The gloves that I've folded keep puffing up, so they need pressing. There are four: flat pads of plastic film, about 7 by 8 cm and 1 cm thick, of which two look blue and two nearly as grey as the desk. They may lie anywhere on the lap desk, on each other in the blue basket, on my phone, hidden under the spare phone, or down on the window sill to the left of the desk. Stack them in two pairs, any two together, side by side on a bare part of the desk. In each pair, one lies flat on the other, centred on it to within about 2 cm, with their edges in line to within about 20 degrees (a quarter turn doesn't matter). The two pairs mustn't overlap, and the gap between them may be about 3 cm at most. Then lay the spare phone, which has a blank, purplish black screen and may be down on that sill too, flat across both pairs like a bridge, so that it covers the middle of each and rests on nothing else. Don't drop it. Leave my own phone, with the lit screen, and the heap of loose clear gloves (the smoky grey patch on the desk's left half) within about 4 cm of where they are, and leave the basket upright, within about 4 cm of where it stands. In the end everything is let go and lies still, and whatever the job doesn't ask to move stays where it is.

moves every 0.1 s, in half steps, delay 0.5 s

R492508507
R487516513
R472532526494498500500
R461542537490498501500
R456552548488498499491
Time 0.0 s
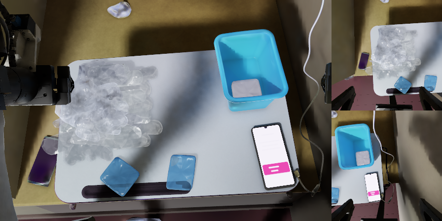C568 R569639317502588548600500496093 L431642324504590544600498496093

R456560550484500499491
R459558547484502499495
R460556549486502499495
R457556547486502499495
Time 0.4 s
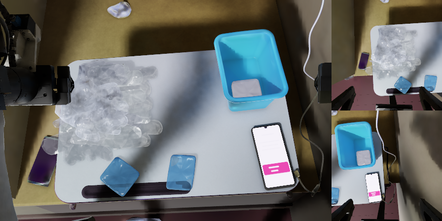C568 R566642319501589546600500498093 L431642324504590544600498496093

R456560548484500497500
R469542535488502499500
R469540535488502499494
R467536539490502499494
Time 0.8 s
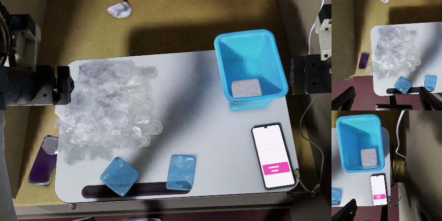C568 R558651327499593538600500502084 L431642324504590544600498496093

R456542548488498499500
R465532539492498499500
R469532535490500499494
R470526532492500499494
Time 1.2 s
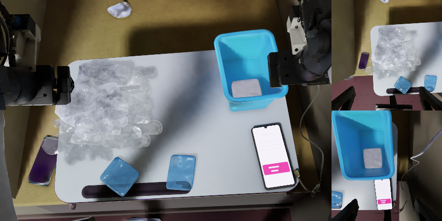C568 R551661333499596528600500503080 L431642324504590544600498496093

R467528535492500499500
R468532525488498499500
R475526520490500499500
R483520513492500499500
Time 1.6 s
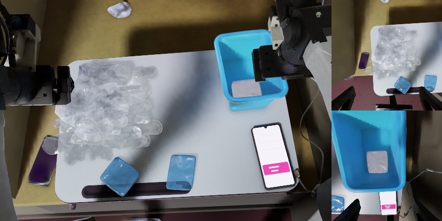C568 R545669339499598521600500505074 L431642324504590544600498496093

R488516507494500498500
R490514503494500498500
R490514503
R488516505
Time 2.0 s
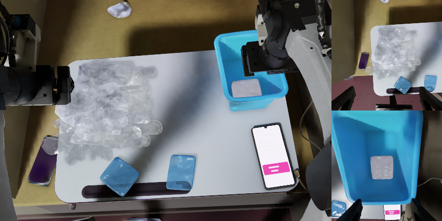C568 R540675345499599517600500506070 L431642324504590544600498496093

R488516507496500498500
R490518505494498498500
R494516502494500498500
R494508500
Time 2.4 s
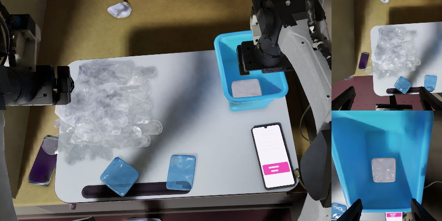C568 R539678346499599514600500507070 L431642324504590544600498496093

R494500500
R496500500
R496500498
R496500498
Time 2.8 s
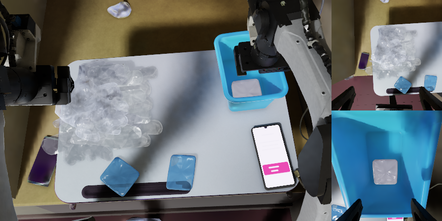C568 R538680347499599513600500507070 L431642324504590544600498496093

R496500498
hold
hold
hold
hold
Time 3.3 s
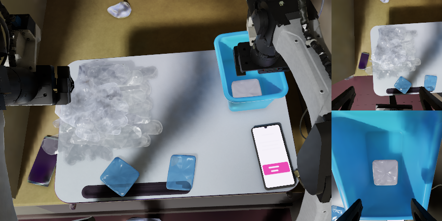C568 R538681347499599513600500507070 L431642324504590544600498496093

hold
hold
hold
hold
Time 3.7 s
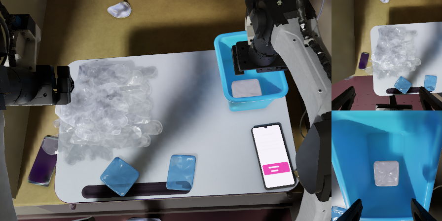C568 R537681348499599513600500507070 L431642324504590544600498496093

R500512504
R499524508500496500500
R499554512
R499580512
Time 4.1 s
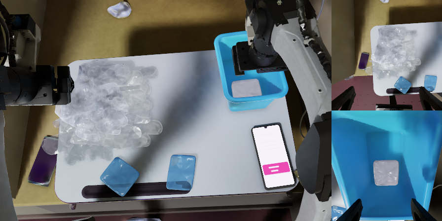C568 R537681347499599513600500507070 L431642324504590544600498496093

R499570508
R499574508
R499570510504496502500
R500576506504496502500
R499560508504496502500
R499552508506496502500
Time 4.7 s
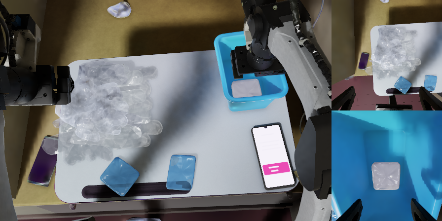C568 R537688348500599510600499507070 L431642324504590544600498496093

R499544510506496502500
R500542504
R500536504
R500532500
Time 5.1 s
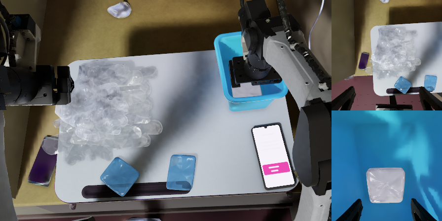C568 R537698348500600509600499507070 L431642324504590544600498496093

R502530500
R502532496
R502532494
R502532494
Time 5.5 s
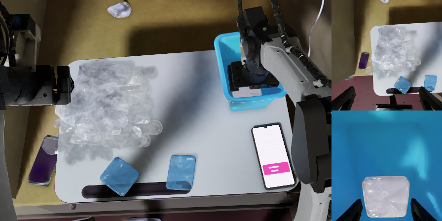C568 R537704349500599511600499507070 L431642324504590544600498496093

R502528494
R502522496
R502518494
R502516494
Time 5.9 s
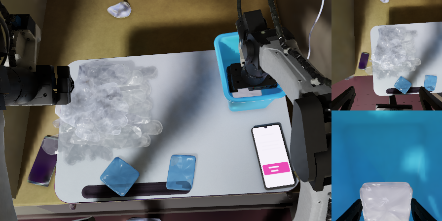C568 R537707349500599512600500507070 L431642324504590544600498496093

R501514492
R503514492
R503514490
R501512492
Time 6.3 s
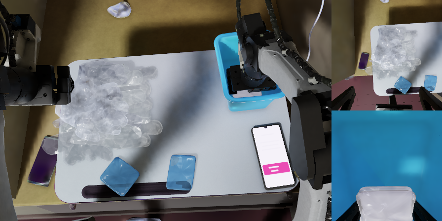C568 R537709349500599513600500507070 L431642324504590544600498496093

R502506496
hold
R502504498
hold
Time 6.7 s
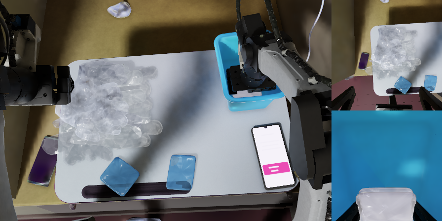C568 R537710349500599513600499508070 L431642324504590544600498496093

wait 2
R500502498498500500489
R500502498498500500489
R500502496498500500494
R500502496
R500502496
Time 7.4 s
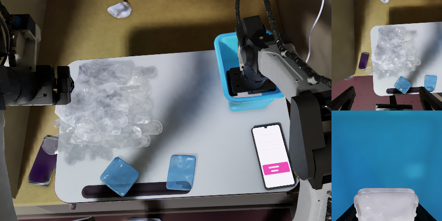C568 R537711349500599512600499509070 L431642324504590544600498496093

hold
R500502498498500500506
hold
hold
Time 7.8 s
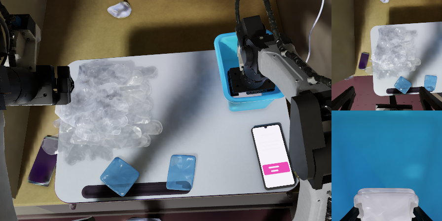C568 R537711349499599512600500509063 L431642324504590544600498496093

hold
R500490500
R500476502
R500448502
R500418502
R498380506
R500352504
R494332494506502500500
R487320483506504500500
R490360475
R469392458504506500500
R453420441502510500500
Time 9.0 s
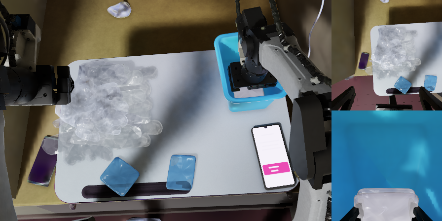C568 R537703349500600510600499509063 L431642324504590544600498496093

R437424441504512500500
R455428461508512501500
R457430463512514501500
R453434463512516501500
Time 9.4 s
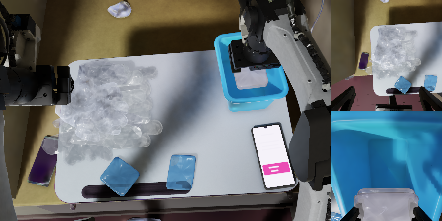C568 R535684351499599512600500509063 L431642324504590544600498496093

R440434456514518501500
R449440462514514501500
R451448462514516503500
R453456459512520503500
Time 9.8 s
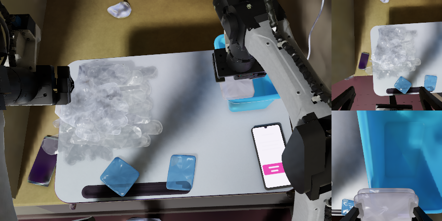C568 R525681342500600507600499508063 L431642324504590544600498496093

R444462452512520501500
R455464461512516501500
R459484465512516501500
R468502470512520503500
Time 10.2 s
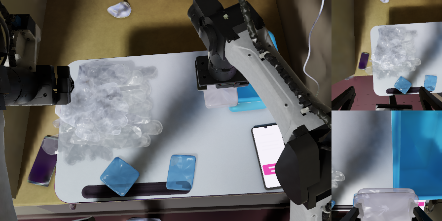C568 R515678336501600507600499505063 L431642324504590544600498496093

R462516471512520503500
R465500485516516505500
R470506496519514507500
R480522506519516507500
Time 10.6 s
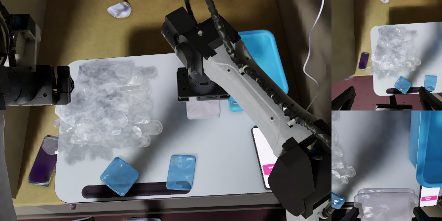C568 R505678330502600507600498501063 L431642324504590544600498496093

R482542503517518507500
R481520508517514507500
R479520516519512509500
R484524521519512509500
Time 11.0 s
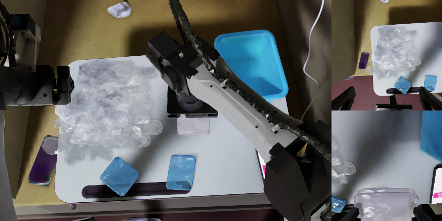C568 R500686323505600505600495495063 L431642324504590544600498496093

R491536517516512505500
R489524517514510505500
R488516521514508505500
R487516519512506505500
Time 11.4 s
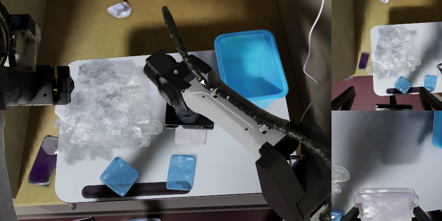C568 R499695321506600505599495489063 L431642324504590544600498496093

R491516515510506503500
R493512513510506501500
R493508513510504501500
R495502512510504501500
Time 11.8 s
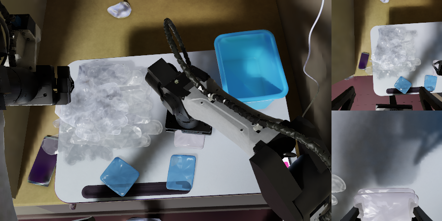C568 R499702321505600507599497485063 L431642324504590544600498496093

R495502512510504501500
R495502510508504501500
R495504510508504499500
R497500510508502499500
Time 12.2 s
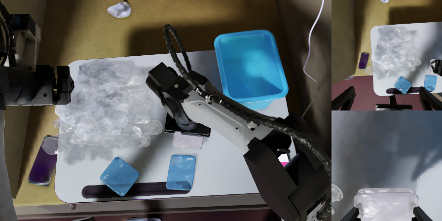C568 R498707322504600508599498484063 L431642324504590544600498496093

R497494510508502499500
R497490508508502499500
R497488508508502499500
R497488508508502499500
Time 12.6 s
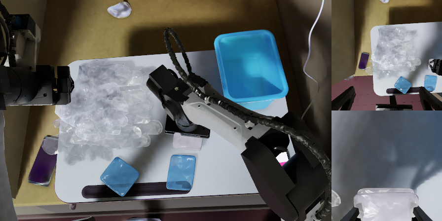C568 R498709322503600509599498483063 L431642324504590544600498496093

R497488508508502499500
R499488508506502502500
R498488506
R498488504
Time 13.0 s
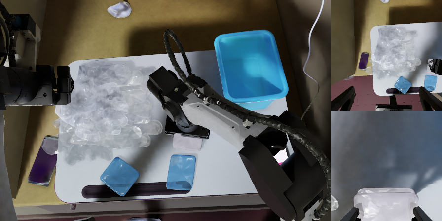C568 R498710322503600509599498483063 L431642324504590544600498496093

R498490504
R498490502
R498490502
R500490502
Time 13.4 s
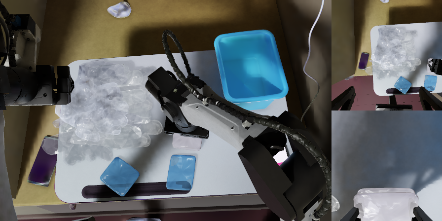C568 R498710323504599511598498483063 L431642324504590544600498496093

R500492502
R500494502
hold
hold
hold
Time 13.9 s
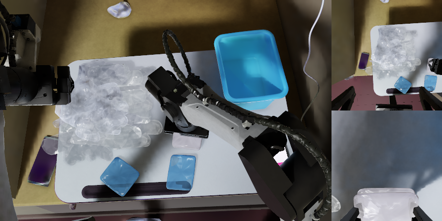C568 R498710323504599512598498482063 L431642324504590544600498496093

R500508500500500500490
R500516498
R500516498500500498532
R500512500500500498532
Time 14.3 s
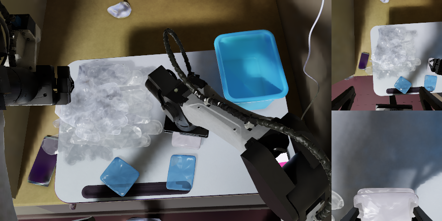C568 R498709323503599513598499482063 L431642324504590544600498496093

R498506502500500500520
R498506502
R500508502
R500508500
R500488500 L504510496
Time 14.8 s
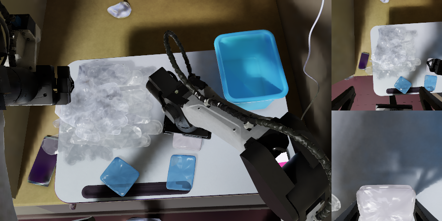C568 R498710323503599512598499482083 L431642324504590544600498496093

R502468500 L507520491
R510444495 L513536483496492498500
R516422495 L516540477496484498500
R537418487 L518546475494476496500
R558426477 L516550475494470496500
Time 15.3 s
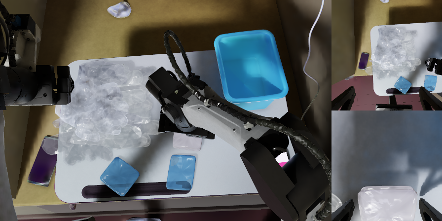C568 R498710323503599513598500482093 L431642324504590544600498496093

R572442472 L512548479494468496500
R583466462496498496500 L512550479492466495500
R583480458494496496500 L512550479492464495500
R585486457494496496500 L514554475492462495500
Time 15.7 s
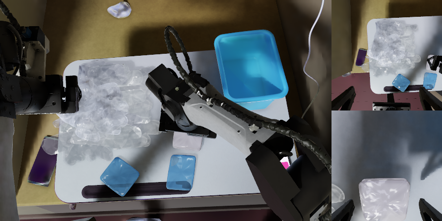C568 R499704322503599512598499482093 L434649320504592540600496498093

R558488469496494498500 L509536483496470498500
R556490470496494500500 L507534481496470498500
R560492467496494500500 L509538481494468498500
R575494460496494500500 L514554473490466497500
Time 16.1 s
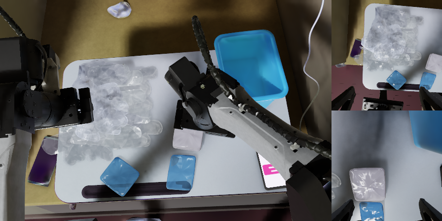C568 R509695319502599515598500480093 L437658316502594534599494511093

R554492474498494502500 L508540479494472496500
R552492472498492502500 L506540479494470496500
R556494468496492502500 L508542479494468498500
R571496460496494502500 L516554471490466497500
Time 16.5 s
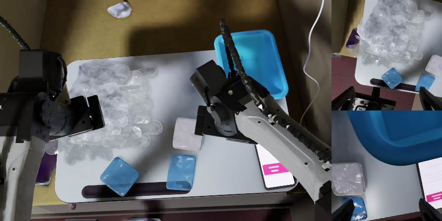C568 R521693314504599514598499480093 L440666312500596529597493524093

R567492463496494502500 L517564467486462497500
R558494466496490502500 L517570465486458495500
R536498473494490502500 L514556471490462497500
R517502481494490502500 L516558469490460497500
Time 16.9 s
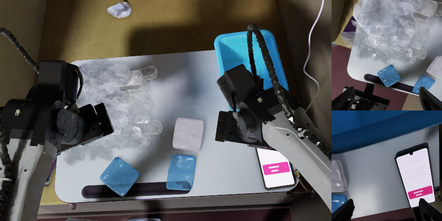C568 R532692310505599514598498480093 L442673309499597524593492536093

R501502488494490504500 L520562468490460497500
R495502490494492504500 L516558471488464497500
R495502490496496504500 L514554473488464495500
R495502490496496504500 L514548479490468495500
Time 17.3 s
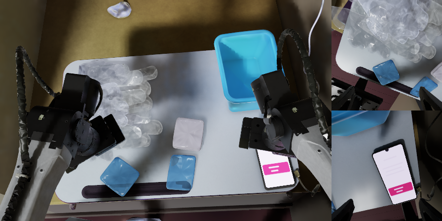C568 R543691306505599515598498478093 L446684303498599515586494550093

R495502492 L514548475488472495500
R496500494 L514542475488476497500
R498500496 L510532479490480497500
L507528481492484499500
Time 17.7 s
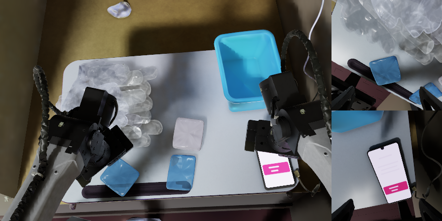C568 R545691305505599514598498481093 L449693299498600509577496563093

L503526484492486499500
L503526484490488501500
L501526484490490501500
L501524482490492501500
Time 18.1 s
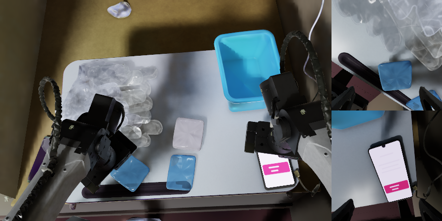C568 R544691304503599513598499482093 L451700296500600505569496572093

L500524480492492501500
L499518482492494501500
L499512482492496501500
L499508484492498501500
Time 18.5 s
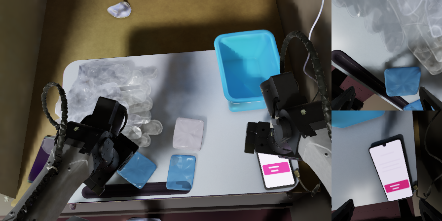C568 R544691304502599513599500483093 L452703296501600504565496576093

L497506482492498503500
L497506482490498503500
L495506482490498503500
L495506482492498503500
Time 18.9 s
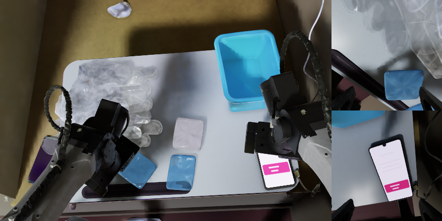C568 R544691304502599513599500483093 L453705296502600504563496578093

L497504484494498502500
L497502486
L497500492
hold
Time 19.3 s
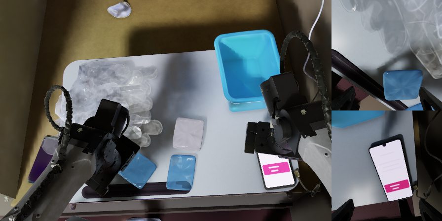C568 R544691304502599513599500483093 L453706296502600504562496578093

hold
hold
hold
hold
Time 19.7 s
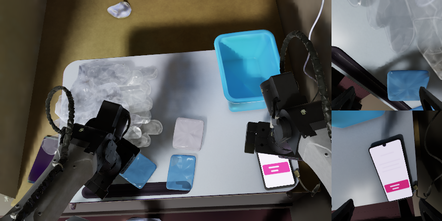C568 R544691304502599513599500483093 L453706294501600501562499579093

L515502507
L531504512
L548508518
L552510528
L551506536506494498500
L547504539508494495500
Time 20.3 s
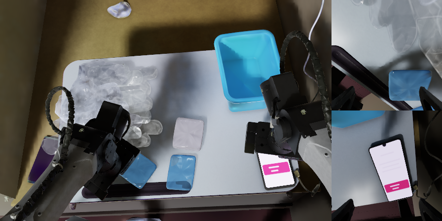C568 R544691304502599513599500483093 L453706293501600500562499579093

L537502533508494495500
L526506528508496495500
L520510523506496496500
L515514519506498498500
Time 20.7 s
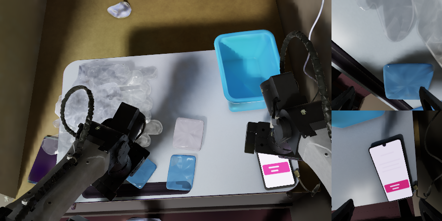C568 R544691304502599513599500483093 L458709293499600497563503577093

L513518515
L511522511
L507524510
L507518510
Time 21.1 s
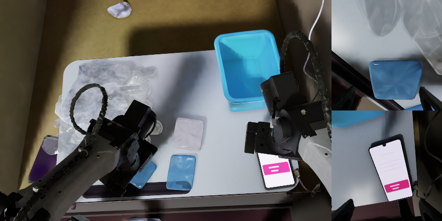C568 R544691304502599513599500483093 L462710295500600498562501579093

L507510510
L507506510
L505506508
L504506506
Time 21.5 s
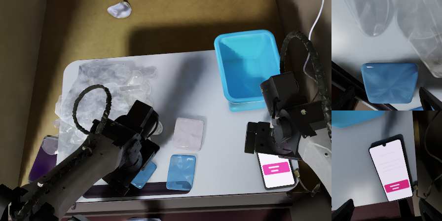C568 R544691304502599513599500483093 L463712296500600500561500579093

L504506506
L502504504
L502502504
hold
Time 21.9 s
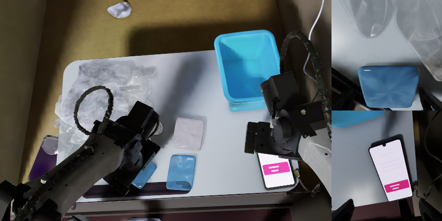C568 R544691304502599513599500483093 L464713297501600500561500579093

L500504502
L500508502
L500506500
L498506500
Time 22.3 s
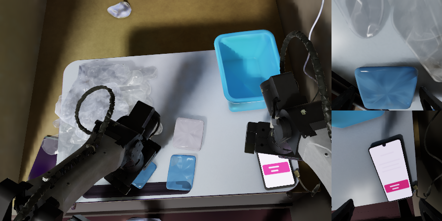C568 R544691304503599513599500483093 L464713297501600500561499579093

L498506498
L498506498
L498506498
L498506498
L498506498
L498506498
L498508498498500500465
L498506498498500500465
L498506498498500500481
L498502498498500500495
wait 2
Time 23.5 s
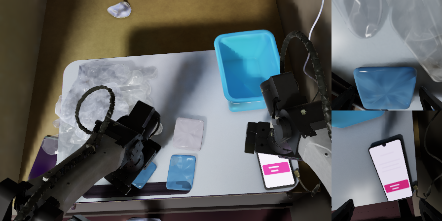C568 R544691304503599513599500483093 L464713298501600501561499579085

L498502498498500500506
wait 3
L500488498
L500474498
L508456497498506500500
L516438501500510500500
L522436500502526498500
L524440496502538498500
L525450492500550500500
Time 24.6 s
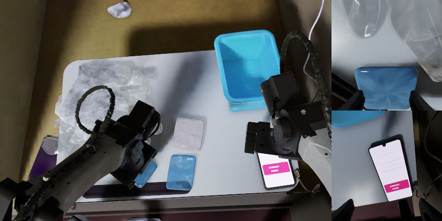C568 R544691304503599513599500483093 L464713297501600500561499579063

L527452492500556500500
L532454494500560500500
L530458494500560500500
L532460494500560500500
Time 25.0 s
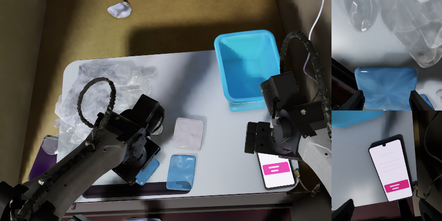C568 R544691304503599513599500483093 L467707298501600500566499575063

L532464494498560500500
L534464495498562500500
L536464495498562500500
L538466495500562500500
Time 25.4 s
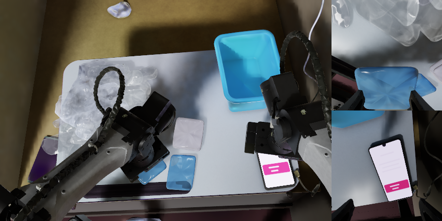C568 R544691304503599513599500483093 L472701298501600500583499556063

L538468495500562500500
L538474495500562500500
L540478497500560500500
L544504497500548500500
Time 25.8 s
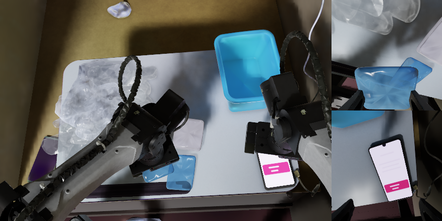C568 R544691304503599513599500483093 L477697298501600500595499530063

L546524498500534498500
L540534501502522498500
L531536506504512496500
L520534504504506494500
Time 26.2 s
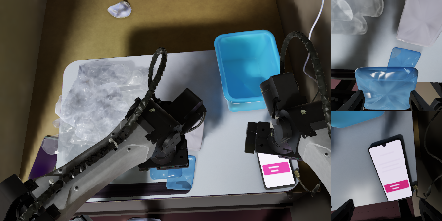C568 R544691304503599513599500483093 L484694297500600499600500501063

L512530505504504494500
L512524505504504494500
L515520507504504494500
L512514505504504496500
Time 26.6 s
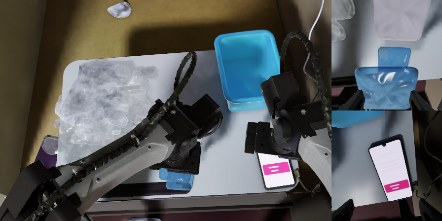C568 R544691304503599513599500483093 L489699296498600497599501485063

L510512503504504496500
L508512503504504496500
L508514503
L508514503
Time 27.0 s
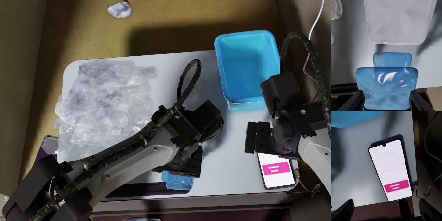C568 R544691304503599513599500483093 L490704296499600498599501484063

L508508503
L506502502
L506498502
L506498502
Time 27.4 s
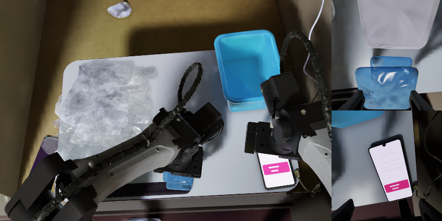C568 R544691304503599513599500483093 L490707296499600498599500484063

L504498502
L504498502
L504498500
L502498500
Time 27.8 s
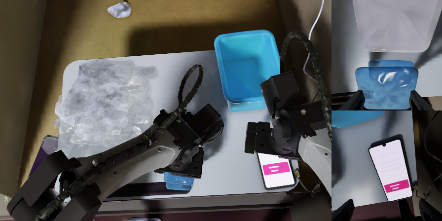C568 R544691304503599513599500483093 L491708297500600499599500484063

hold
hold
L500496502
hold
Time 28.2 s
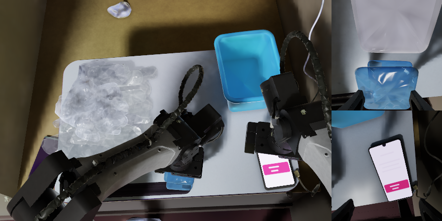C568 R544691304503599513599500483093 L491708297500600499599500483063

hold
hold
hold
hold
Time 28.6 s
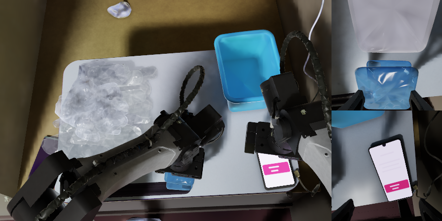C568 R544691304503599513599500483093 L491709297500600499598499482063

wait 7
L500504500500500500490
L500508500
L500508500500500500531
L500508500500500500531
L500508500498500500520
L500508500
L500506498
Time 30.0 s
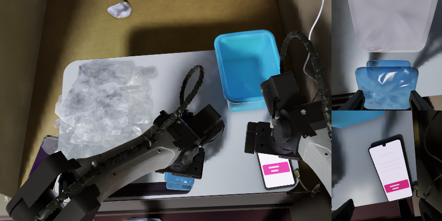C568 R544691304503599513599500483093 L491708297501600499598499482063

L500506496
L500488498
L500468498
L482446503
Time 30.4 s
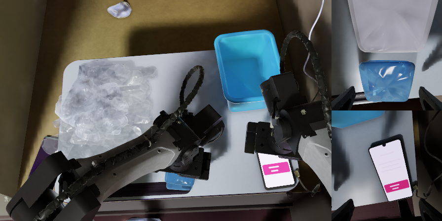C568 R544691304503599513599500483093 L491708297501600499598499482092

L463428509
L437430515498500500500
L419440516
L413454515494504502500
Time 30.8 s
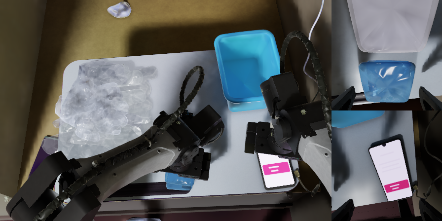C568 R544691304503599513599500483093 L491708297501600499598499482092

L436470505494508502500
L434476503494508502500
L428480504494510502500
L412480509494506502500
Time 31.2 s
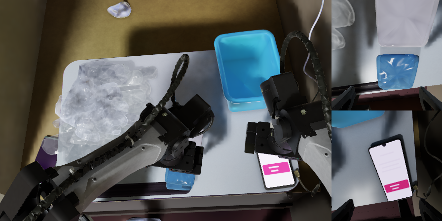C568 R544691304503599513599500483093 L485701299501600500599498483092

L428484504494506502500
L430486501494510502500
L426486502494510502500
L412486507494508500500
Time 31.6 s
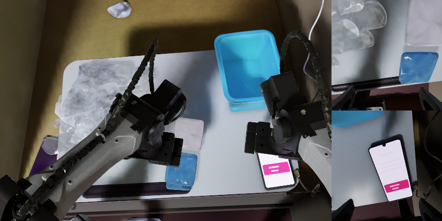C568 R544691304503599513599500483093 L475696302501600498599499483092

L430486503496508500500
L432486505496512500500
L428484507496512502500
L415480513496510502500
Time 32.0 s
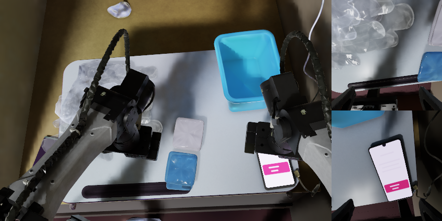C568 R544691304503599513599500483093 L463694305500600497599499483092

L433480513498510502500
L433482515498512502500
L429484515496512502500
L413484519494508502500
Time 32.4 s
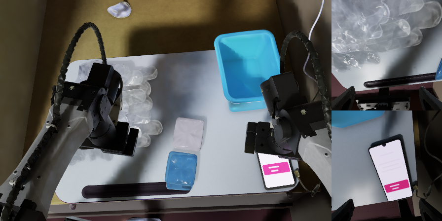C568 R544691304503599513599500483093 L450694306500600494598499483092

L431484517496508502500
L433486515496510500500
L429484513496510500500
L415484519494508500500
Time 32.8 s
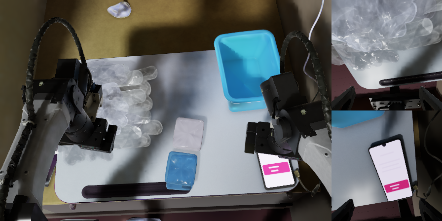C568 R544691304503599513599500483093 L439692309500600494598499481092

L431486515496508502500
L433486513494508500500
L429486511494508500500
L413484517494506500500
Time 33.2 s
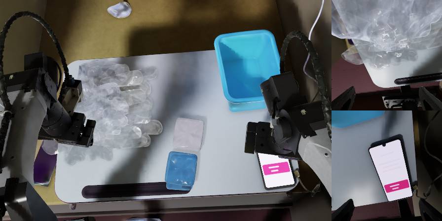C568 R544691304503599513599500483093 L427690312500600493598499481092

L431488511496506500500
L434496509494508500500
L431500509494508500500
L417504516494506500500
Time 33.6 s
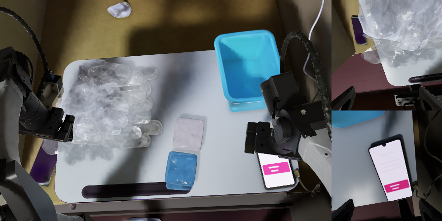C568 R544691304503599513599500483093 L415689315499600492598499479092

L431504511494504500500
L436518509496504500500
L438530509496506498500
L429544513496504498500
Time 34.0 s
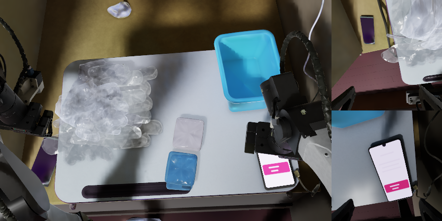C568 R544691304503599513599500483093 L403688317498600491598500478092

L439536517
L449546516500504502500
L457556515500504504500
L453572516
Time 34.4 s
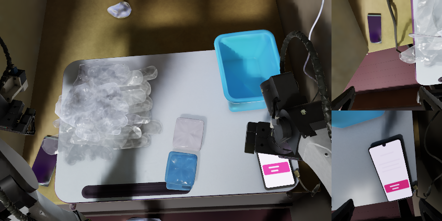C568 R544691304503599513599500483093 L392691319498599488597499477092

L463566509
L472574504498502500500
L478578504498502502500
L480590504
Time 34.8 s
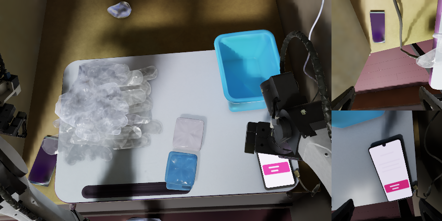C568 R544691304503599513599500483093 L384698320499599486597498476092

L484578501
L482578503498500502500
L480580506
L482592503498500502500
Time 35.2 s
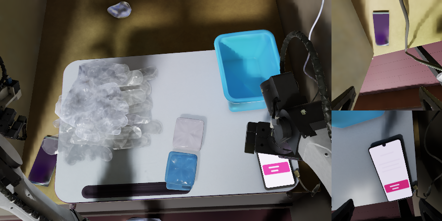C568 R544691304503599513599500483093 L379708322498599486597498475092

L488580497
L488580497
L484580501498500504500
L484592501
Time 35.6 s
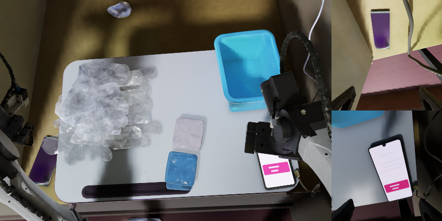C568 R544691304503599513599500483093 L378720322498599484596498473092

L488580497
L490580497
L486580499
L486592499
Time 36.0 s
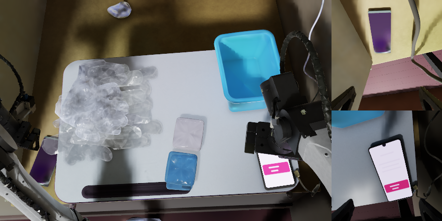C568 R544691304503599513599500483093 L378732322497599483596498473092

L488578497
L486576499
L482568505
L481568508
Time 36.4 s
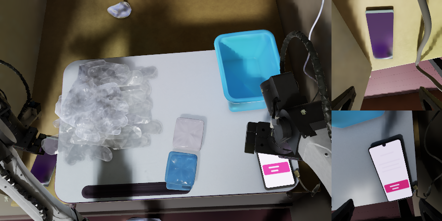C568 R544691304503599513599500483093 L377745322497598482596498472092

L484562503
L486550501
L486534503
L486530503
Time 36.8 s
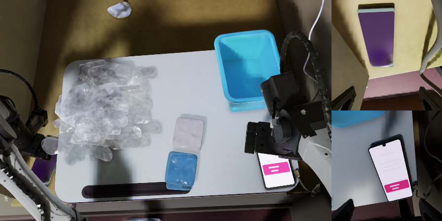C568 R544691304503599513599500483093 L377757321497598481596497472092

L488528501
L492530497
L494532494
L494530494
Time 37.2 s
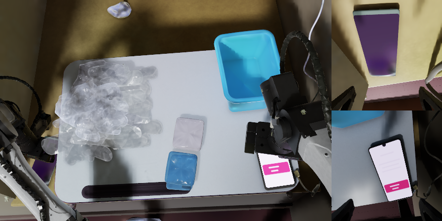C568 R544691304503599513599500483093 L376765321497598482596498472092

L492530497
L492524495
L494520494
L494514494
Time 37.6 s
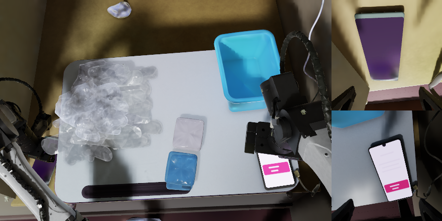C568 R544691304503599513599500483093 L375768322496598483596499472092

L496512494
L496512494
L495512492
L497510492
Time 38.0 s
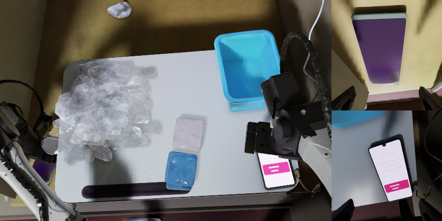C568 R544691304503599513599500483093 L375771322496598483596499472092

L500506494
hold
hold
hold
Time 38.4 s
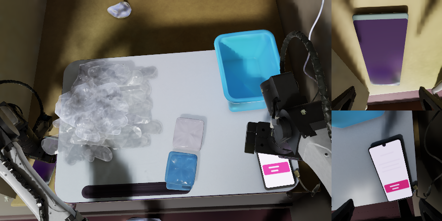C568 R544691304503599513599500483093 L375772323496598483596499472092

hold
hold
L500514502
L498528504
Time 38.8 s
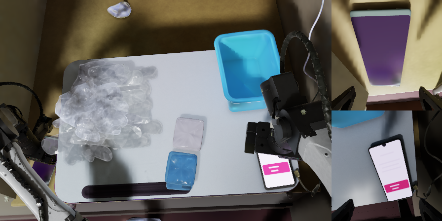C568 R544691304503599513598500483093 L374773322496598482596499473092

L498542506500498498500
L500546504
L498542506
L497534510
L495522512502496502500
L495516510
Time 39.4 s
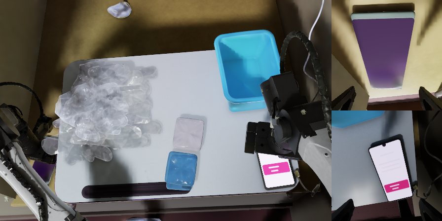C568 R544691304503599513598500483093 L374775322496598482596499473092

L497514508
L500518506
L500520504
L500520504
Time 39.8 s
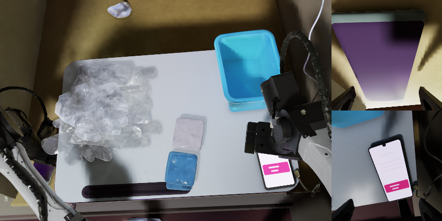C568 R544691304503599513598500483093 L374783322497598481596497473092

L500514506
L498508506
L498504506
L500506506
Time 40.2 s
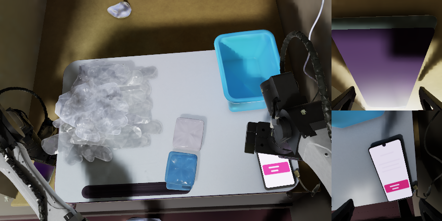C568 R544691304503599513598500483093 L373785323497598481596497473092

L500506506
L500506506
L500504506
L500504504
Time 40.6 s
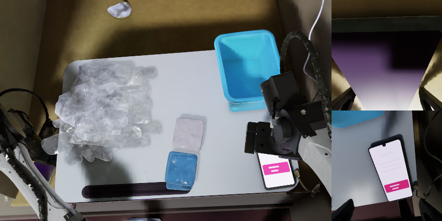C568 R544691304503599513598500483093 L373787323497598481596497473092

L502504502
L500504502502500502480
L500504502502500502480
L500504502502500502489
L500500504502500502494
L500500502502500502494
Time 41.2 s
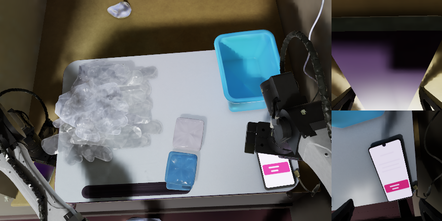C568 R544691304503599513598500483093 L373787323497598480597497474092

L500500502502500502494
L500500502502500502504
hold
hold
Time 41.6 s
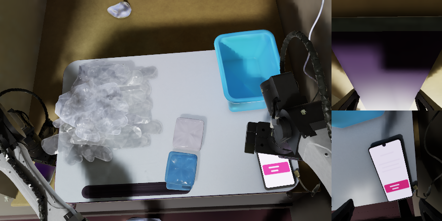C568 R544691304503599513598500483093 L373787323498598481597497475079

hold
L500486502
L500472502
L504442498
L504412498
L504368498
L491330511506500504500
L484354521508502505500
L489352515506502506500
L506354494
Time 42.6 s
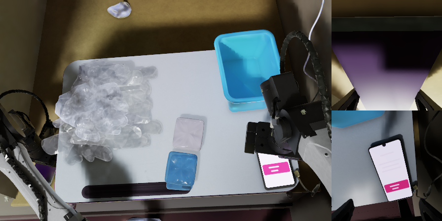C568 R544691304503599513598500483093 L375786320498598480597497475079

L524338470
L522320472
L511358487
L513360485500500498500
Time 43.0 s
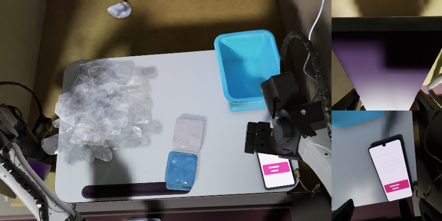C568 R544691304503599513598500483093 L375768321496598482597499475079

L522360472
L529338462496500494500
L522366470
L522360468
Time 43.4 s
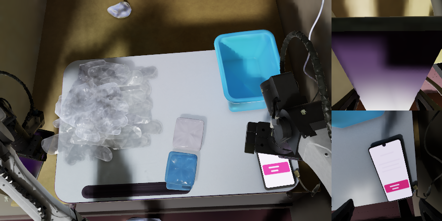C568 R544691304503599513598500483093 L377749319496598483597500475079

L525358464
L527336460498498496500
L516360473
L522352472
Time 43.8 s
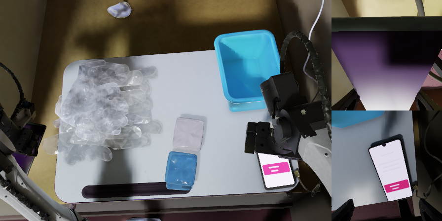C568 R544691304503599513598500483093 L378731318496598483597500475079

L535352465
L565344459
L558374466
L577376464
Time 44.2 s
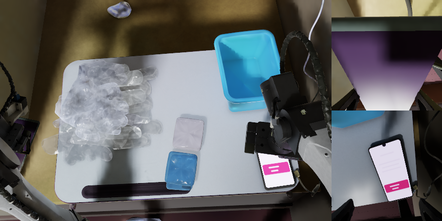C568 R544691304503599513598500483093 L380714315496598482597499475079

L590404467
L602418472500498496500
L606426474
L584444471
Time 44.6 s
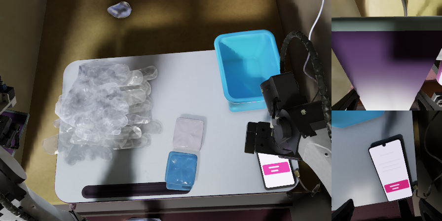C568 R544691304503599513598500483093 L382696313496598483597500477079

L586464469500494496500
L590478471500494496500
L600484470
L584478475
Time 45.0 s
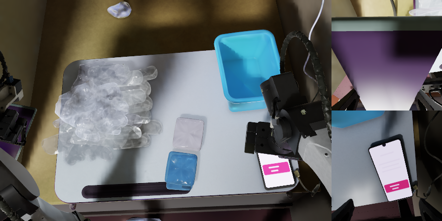C568 R544691304503599513598500483093 L393685311496598483597500476079

L581482478504494500500
L583488478504494500500
L593494477502494500500
L575490482504496500500
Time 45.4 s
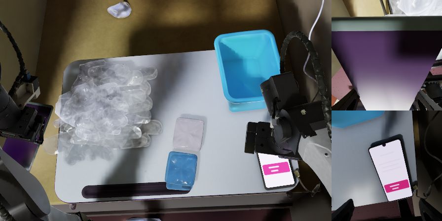C568 R544691304503599513598500483093 L406683311496598482597499476079

L573492486506492500500
L575494486508492499500
L587498483506492500500
L571492485508494499500
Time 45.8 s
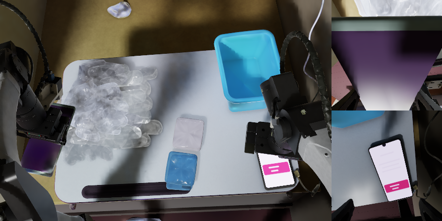C568 R544691304503599513598500483093 L419684310496598481597499476079

L569492485508492499500
L573494486508492499500
L583498486506492500500
L567496485506494498500
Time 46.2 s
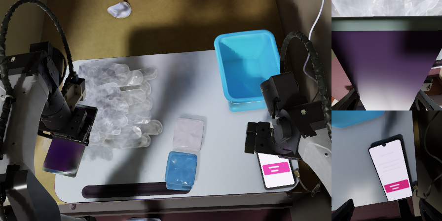C568 R544691304503599513598500483093 L431686310496598481597499476079

L565498485504490498500
L569502487502490498500
L581504488502492498500
L567504487
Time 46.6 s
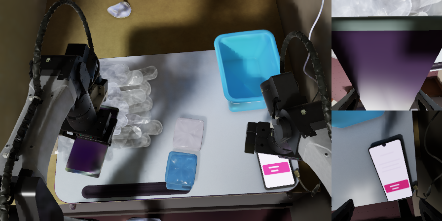C568 R544691304503599513598500483093 L444687310496598482597500476079

L566502491502492498500
L570500495504492498500
L582502496504494498500
L568496499506496498500
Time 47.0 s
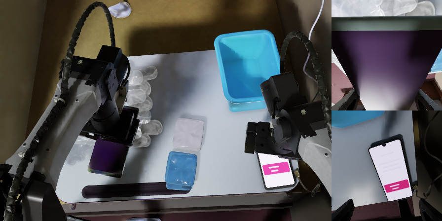C568 R544691304503599513598500483093 L456689309496599484597500477079

L568496499506494496500
L572498498504492496500
L582504500504494496500
L566500499504496498500
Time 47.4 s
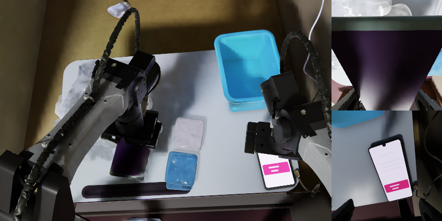C568 R544691304503599513598500483093 L467693308496598483597501478079

L558504498504494496500
L550504498504494496500
L550508498504496496500
L544506499
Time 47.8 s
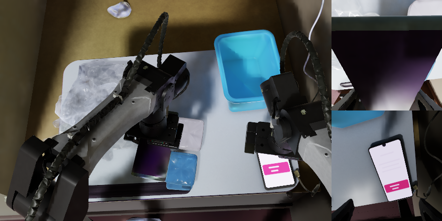C568 R544691304503599513598500483093 L479696308496599484598501478079

L530506498
L516504501504498496500
L508502499
L504504496
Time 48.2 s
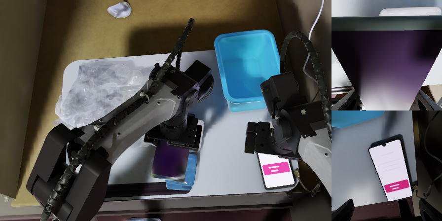C568 R544691304503599513598500483093 L488700308496599484598501480079

L499508490
L497506488
L497506488
L499504488
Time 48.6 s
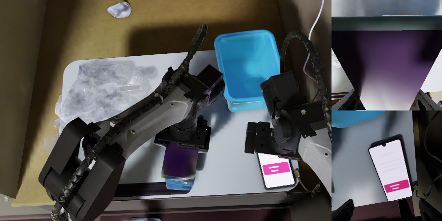C568 R544691304503599513598500483093 L493703309497599485598500481079

L497502488
L497498488
L497492488
L497490488
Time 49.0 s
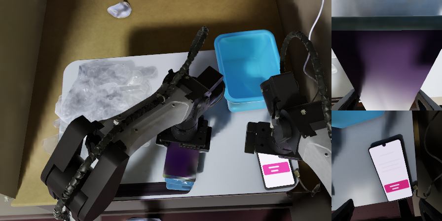C568 R544691304503599513598500483093 L494706309497599486598500482079

L495490486
L495490486
L495488488
L497486492
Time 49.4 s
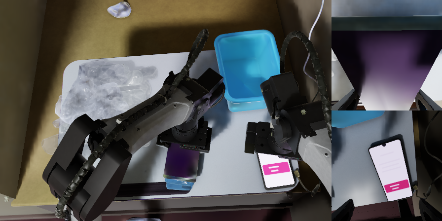C568 R544691304503599513598500483093 L494708309497599486598500482079

L498486494
L498486496
L498488498
L500492498
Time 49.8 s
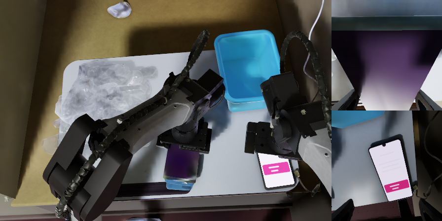C568 R544691304503599513598500483093 L494708309497599485598500481079

hold
hold
hold
hold
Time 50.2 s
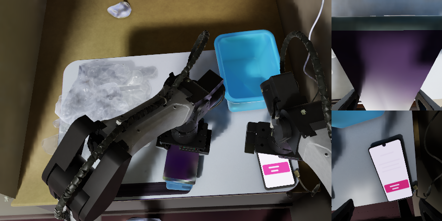C568 R544691304503599513598500483093 L493707308497599485598500481079

L500510500
L500520502
L500518502
L504514506
L507510508502500498514
L507508510502500498514
L507508508502500498510
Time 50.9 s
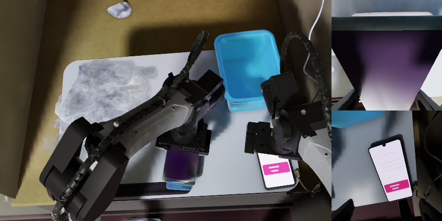C568 R544691304503599513598500483093 L493707307497599485598500481079

L507508508
L505508508
L502506506
L500480504
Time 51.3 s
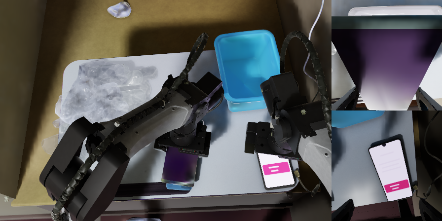C568 R544691304503599513598500483093 L493708307497599484598500481087

L500454502
L492416499
L482386495
L442376482
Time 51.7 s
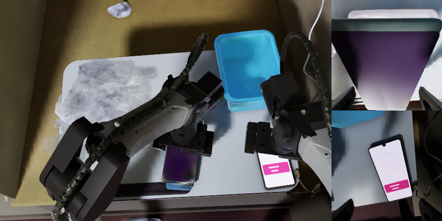C568 R544691304503599513598500483093 L493708307498599485598499481092

L410380471
L391412466494500506500
L397440468493500509500
L415466468493504509500
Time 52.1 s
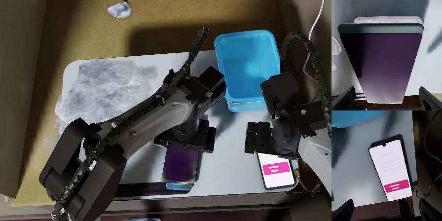C568 R544691304503599513598500483093 L494702308499599486598499481092

L428482471493504509500
L442486478495504508500
L451486484496504506500
L457488485498502506500
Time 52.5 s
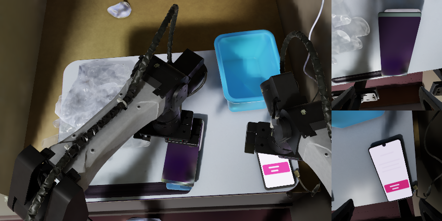C568 R544691304503599513598500483093 L485685307502599488598496482092

L459490487498502506500
L463490487
L465490489
L467492488
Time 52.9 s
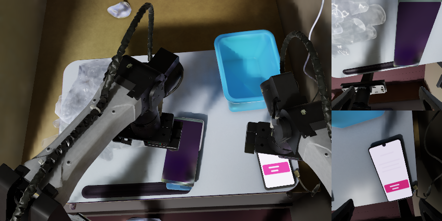C568 R544691304503599513598500483093 L476681304501599486598497481092

L467492488
L471492490
L477494490
L481496491
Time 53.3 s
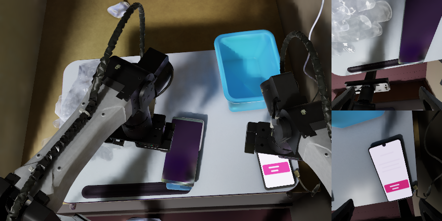C568 R544691304503599513598500483093 L472680303500599486598497481092

L483498491
L483498493
L483496493
L488496495
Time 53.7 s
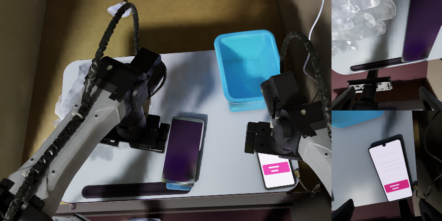C568 R544691304503599513598500483093 L469679302500599486598497480092

L492498495
L496500496
hold
hold
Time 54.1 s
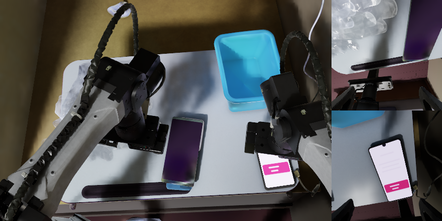C568 R544691304503599513598500483093 L469679302499599486598498480092

hold
hold
hold
hold
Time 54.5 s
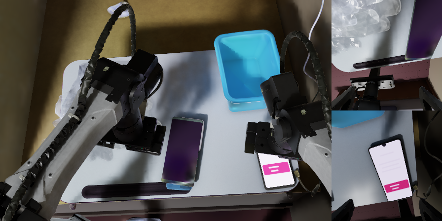C568 R544691304503599513598500483093 L467679301498599485598499480092

hold
hold
hold
hold
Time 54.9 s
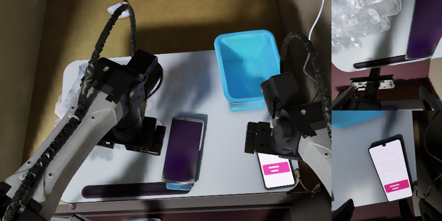C568 R544691304503599513598500483093 L467679301498599485598499480092

hold
hold
hold
hold
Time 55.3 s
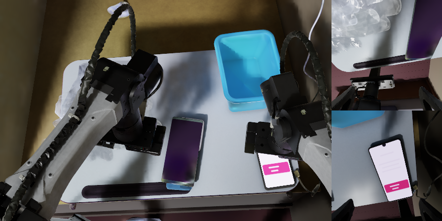C568 R544691304503599513598500483093 L467679301498599485598499480092

done
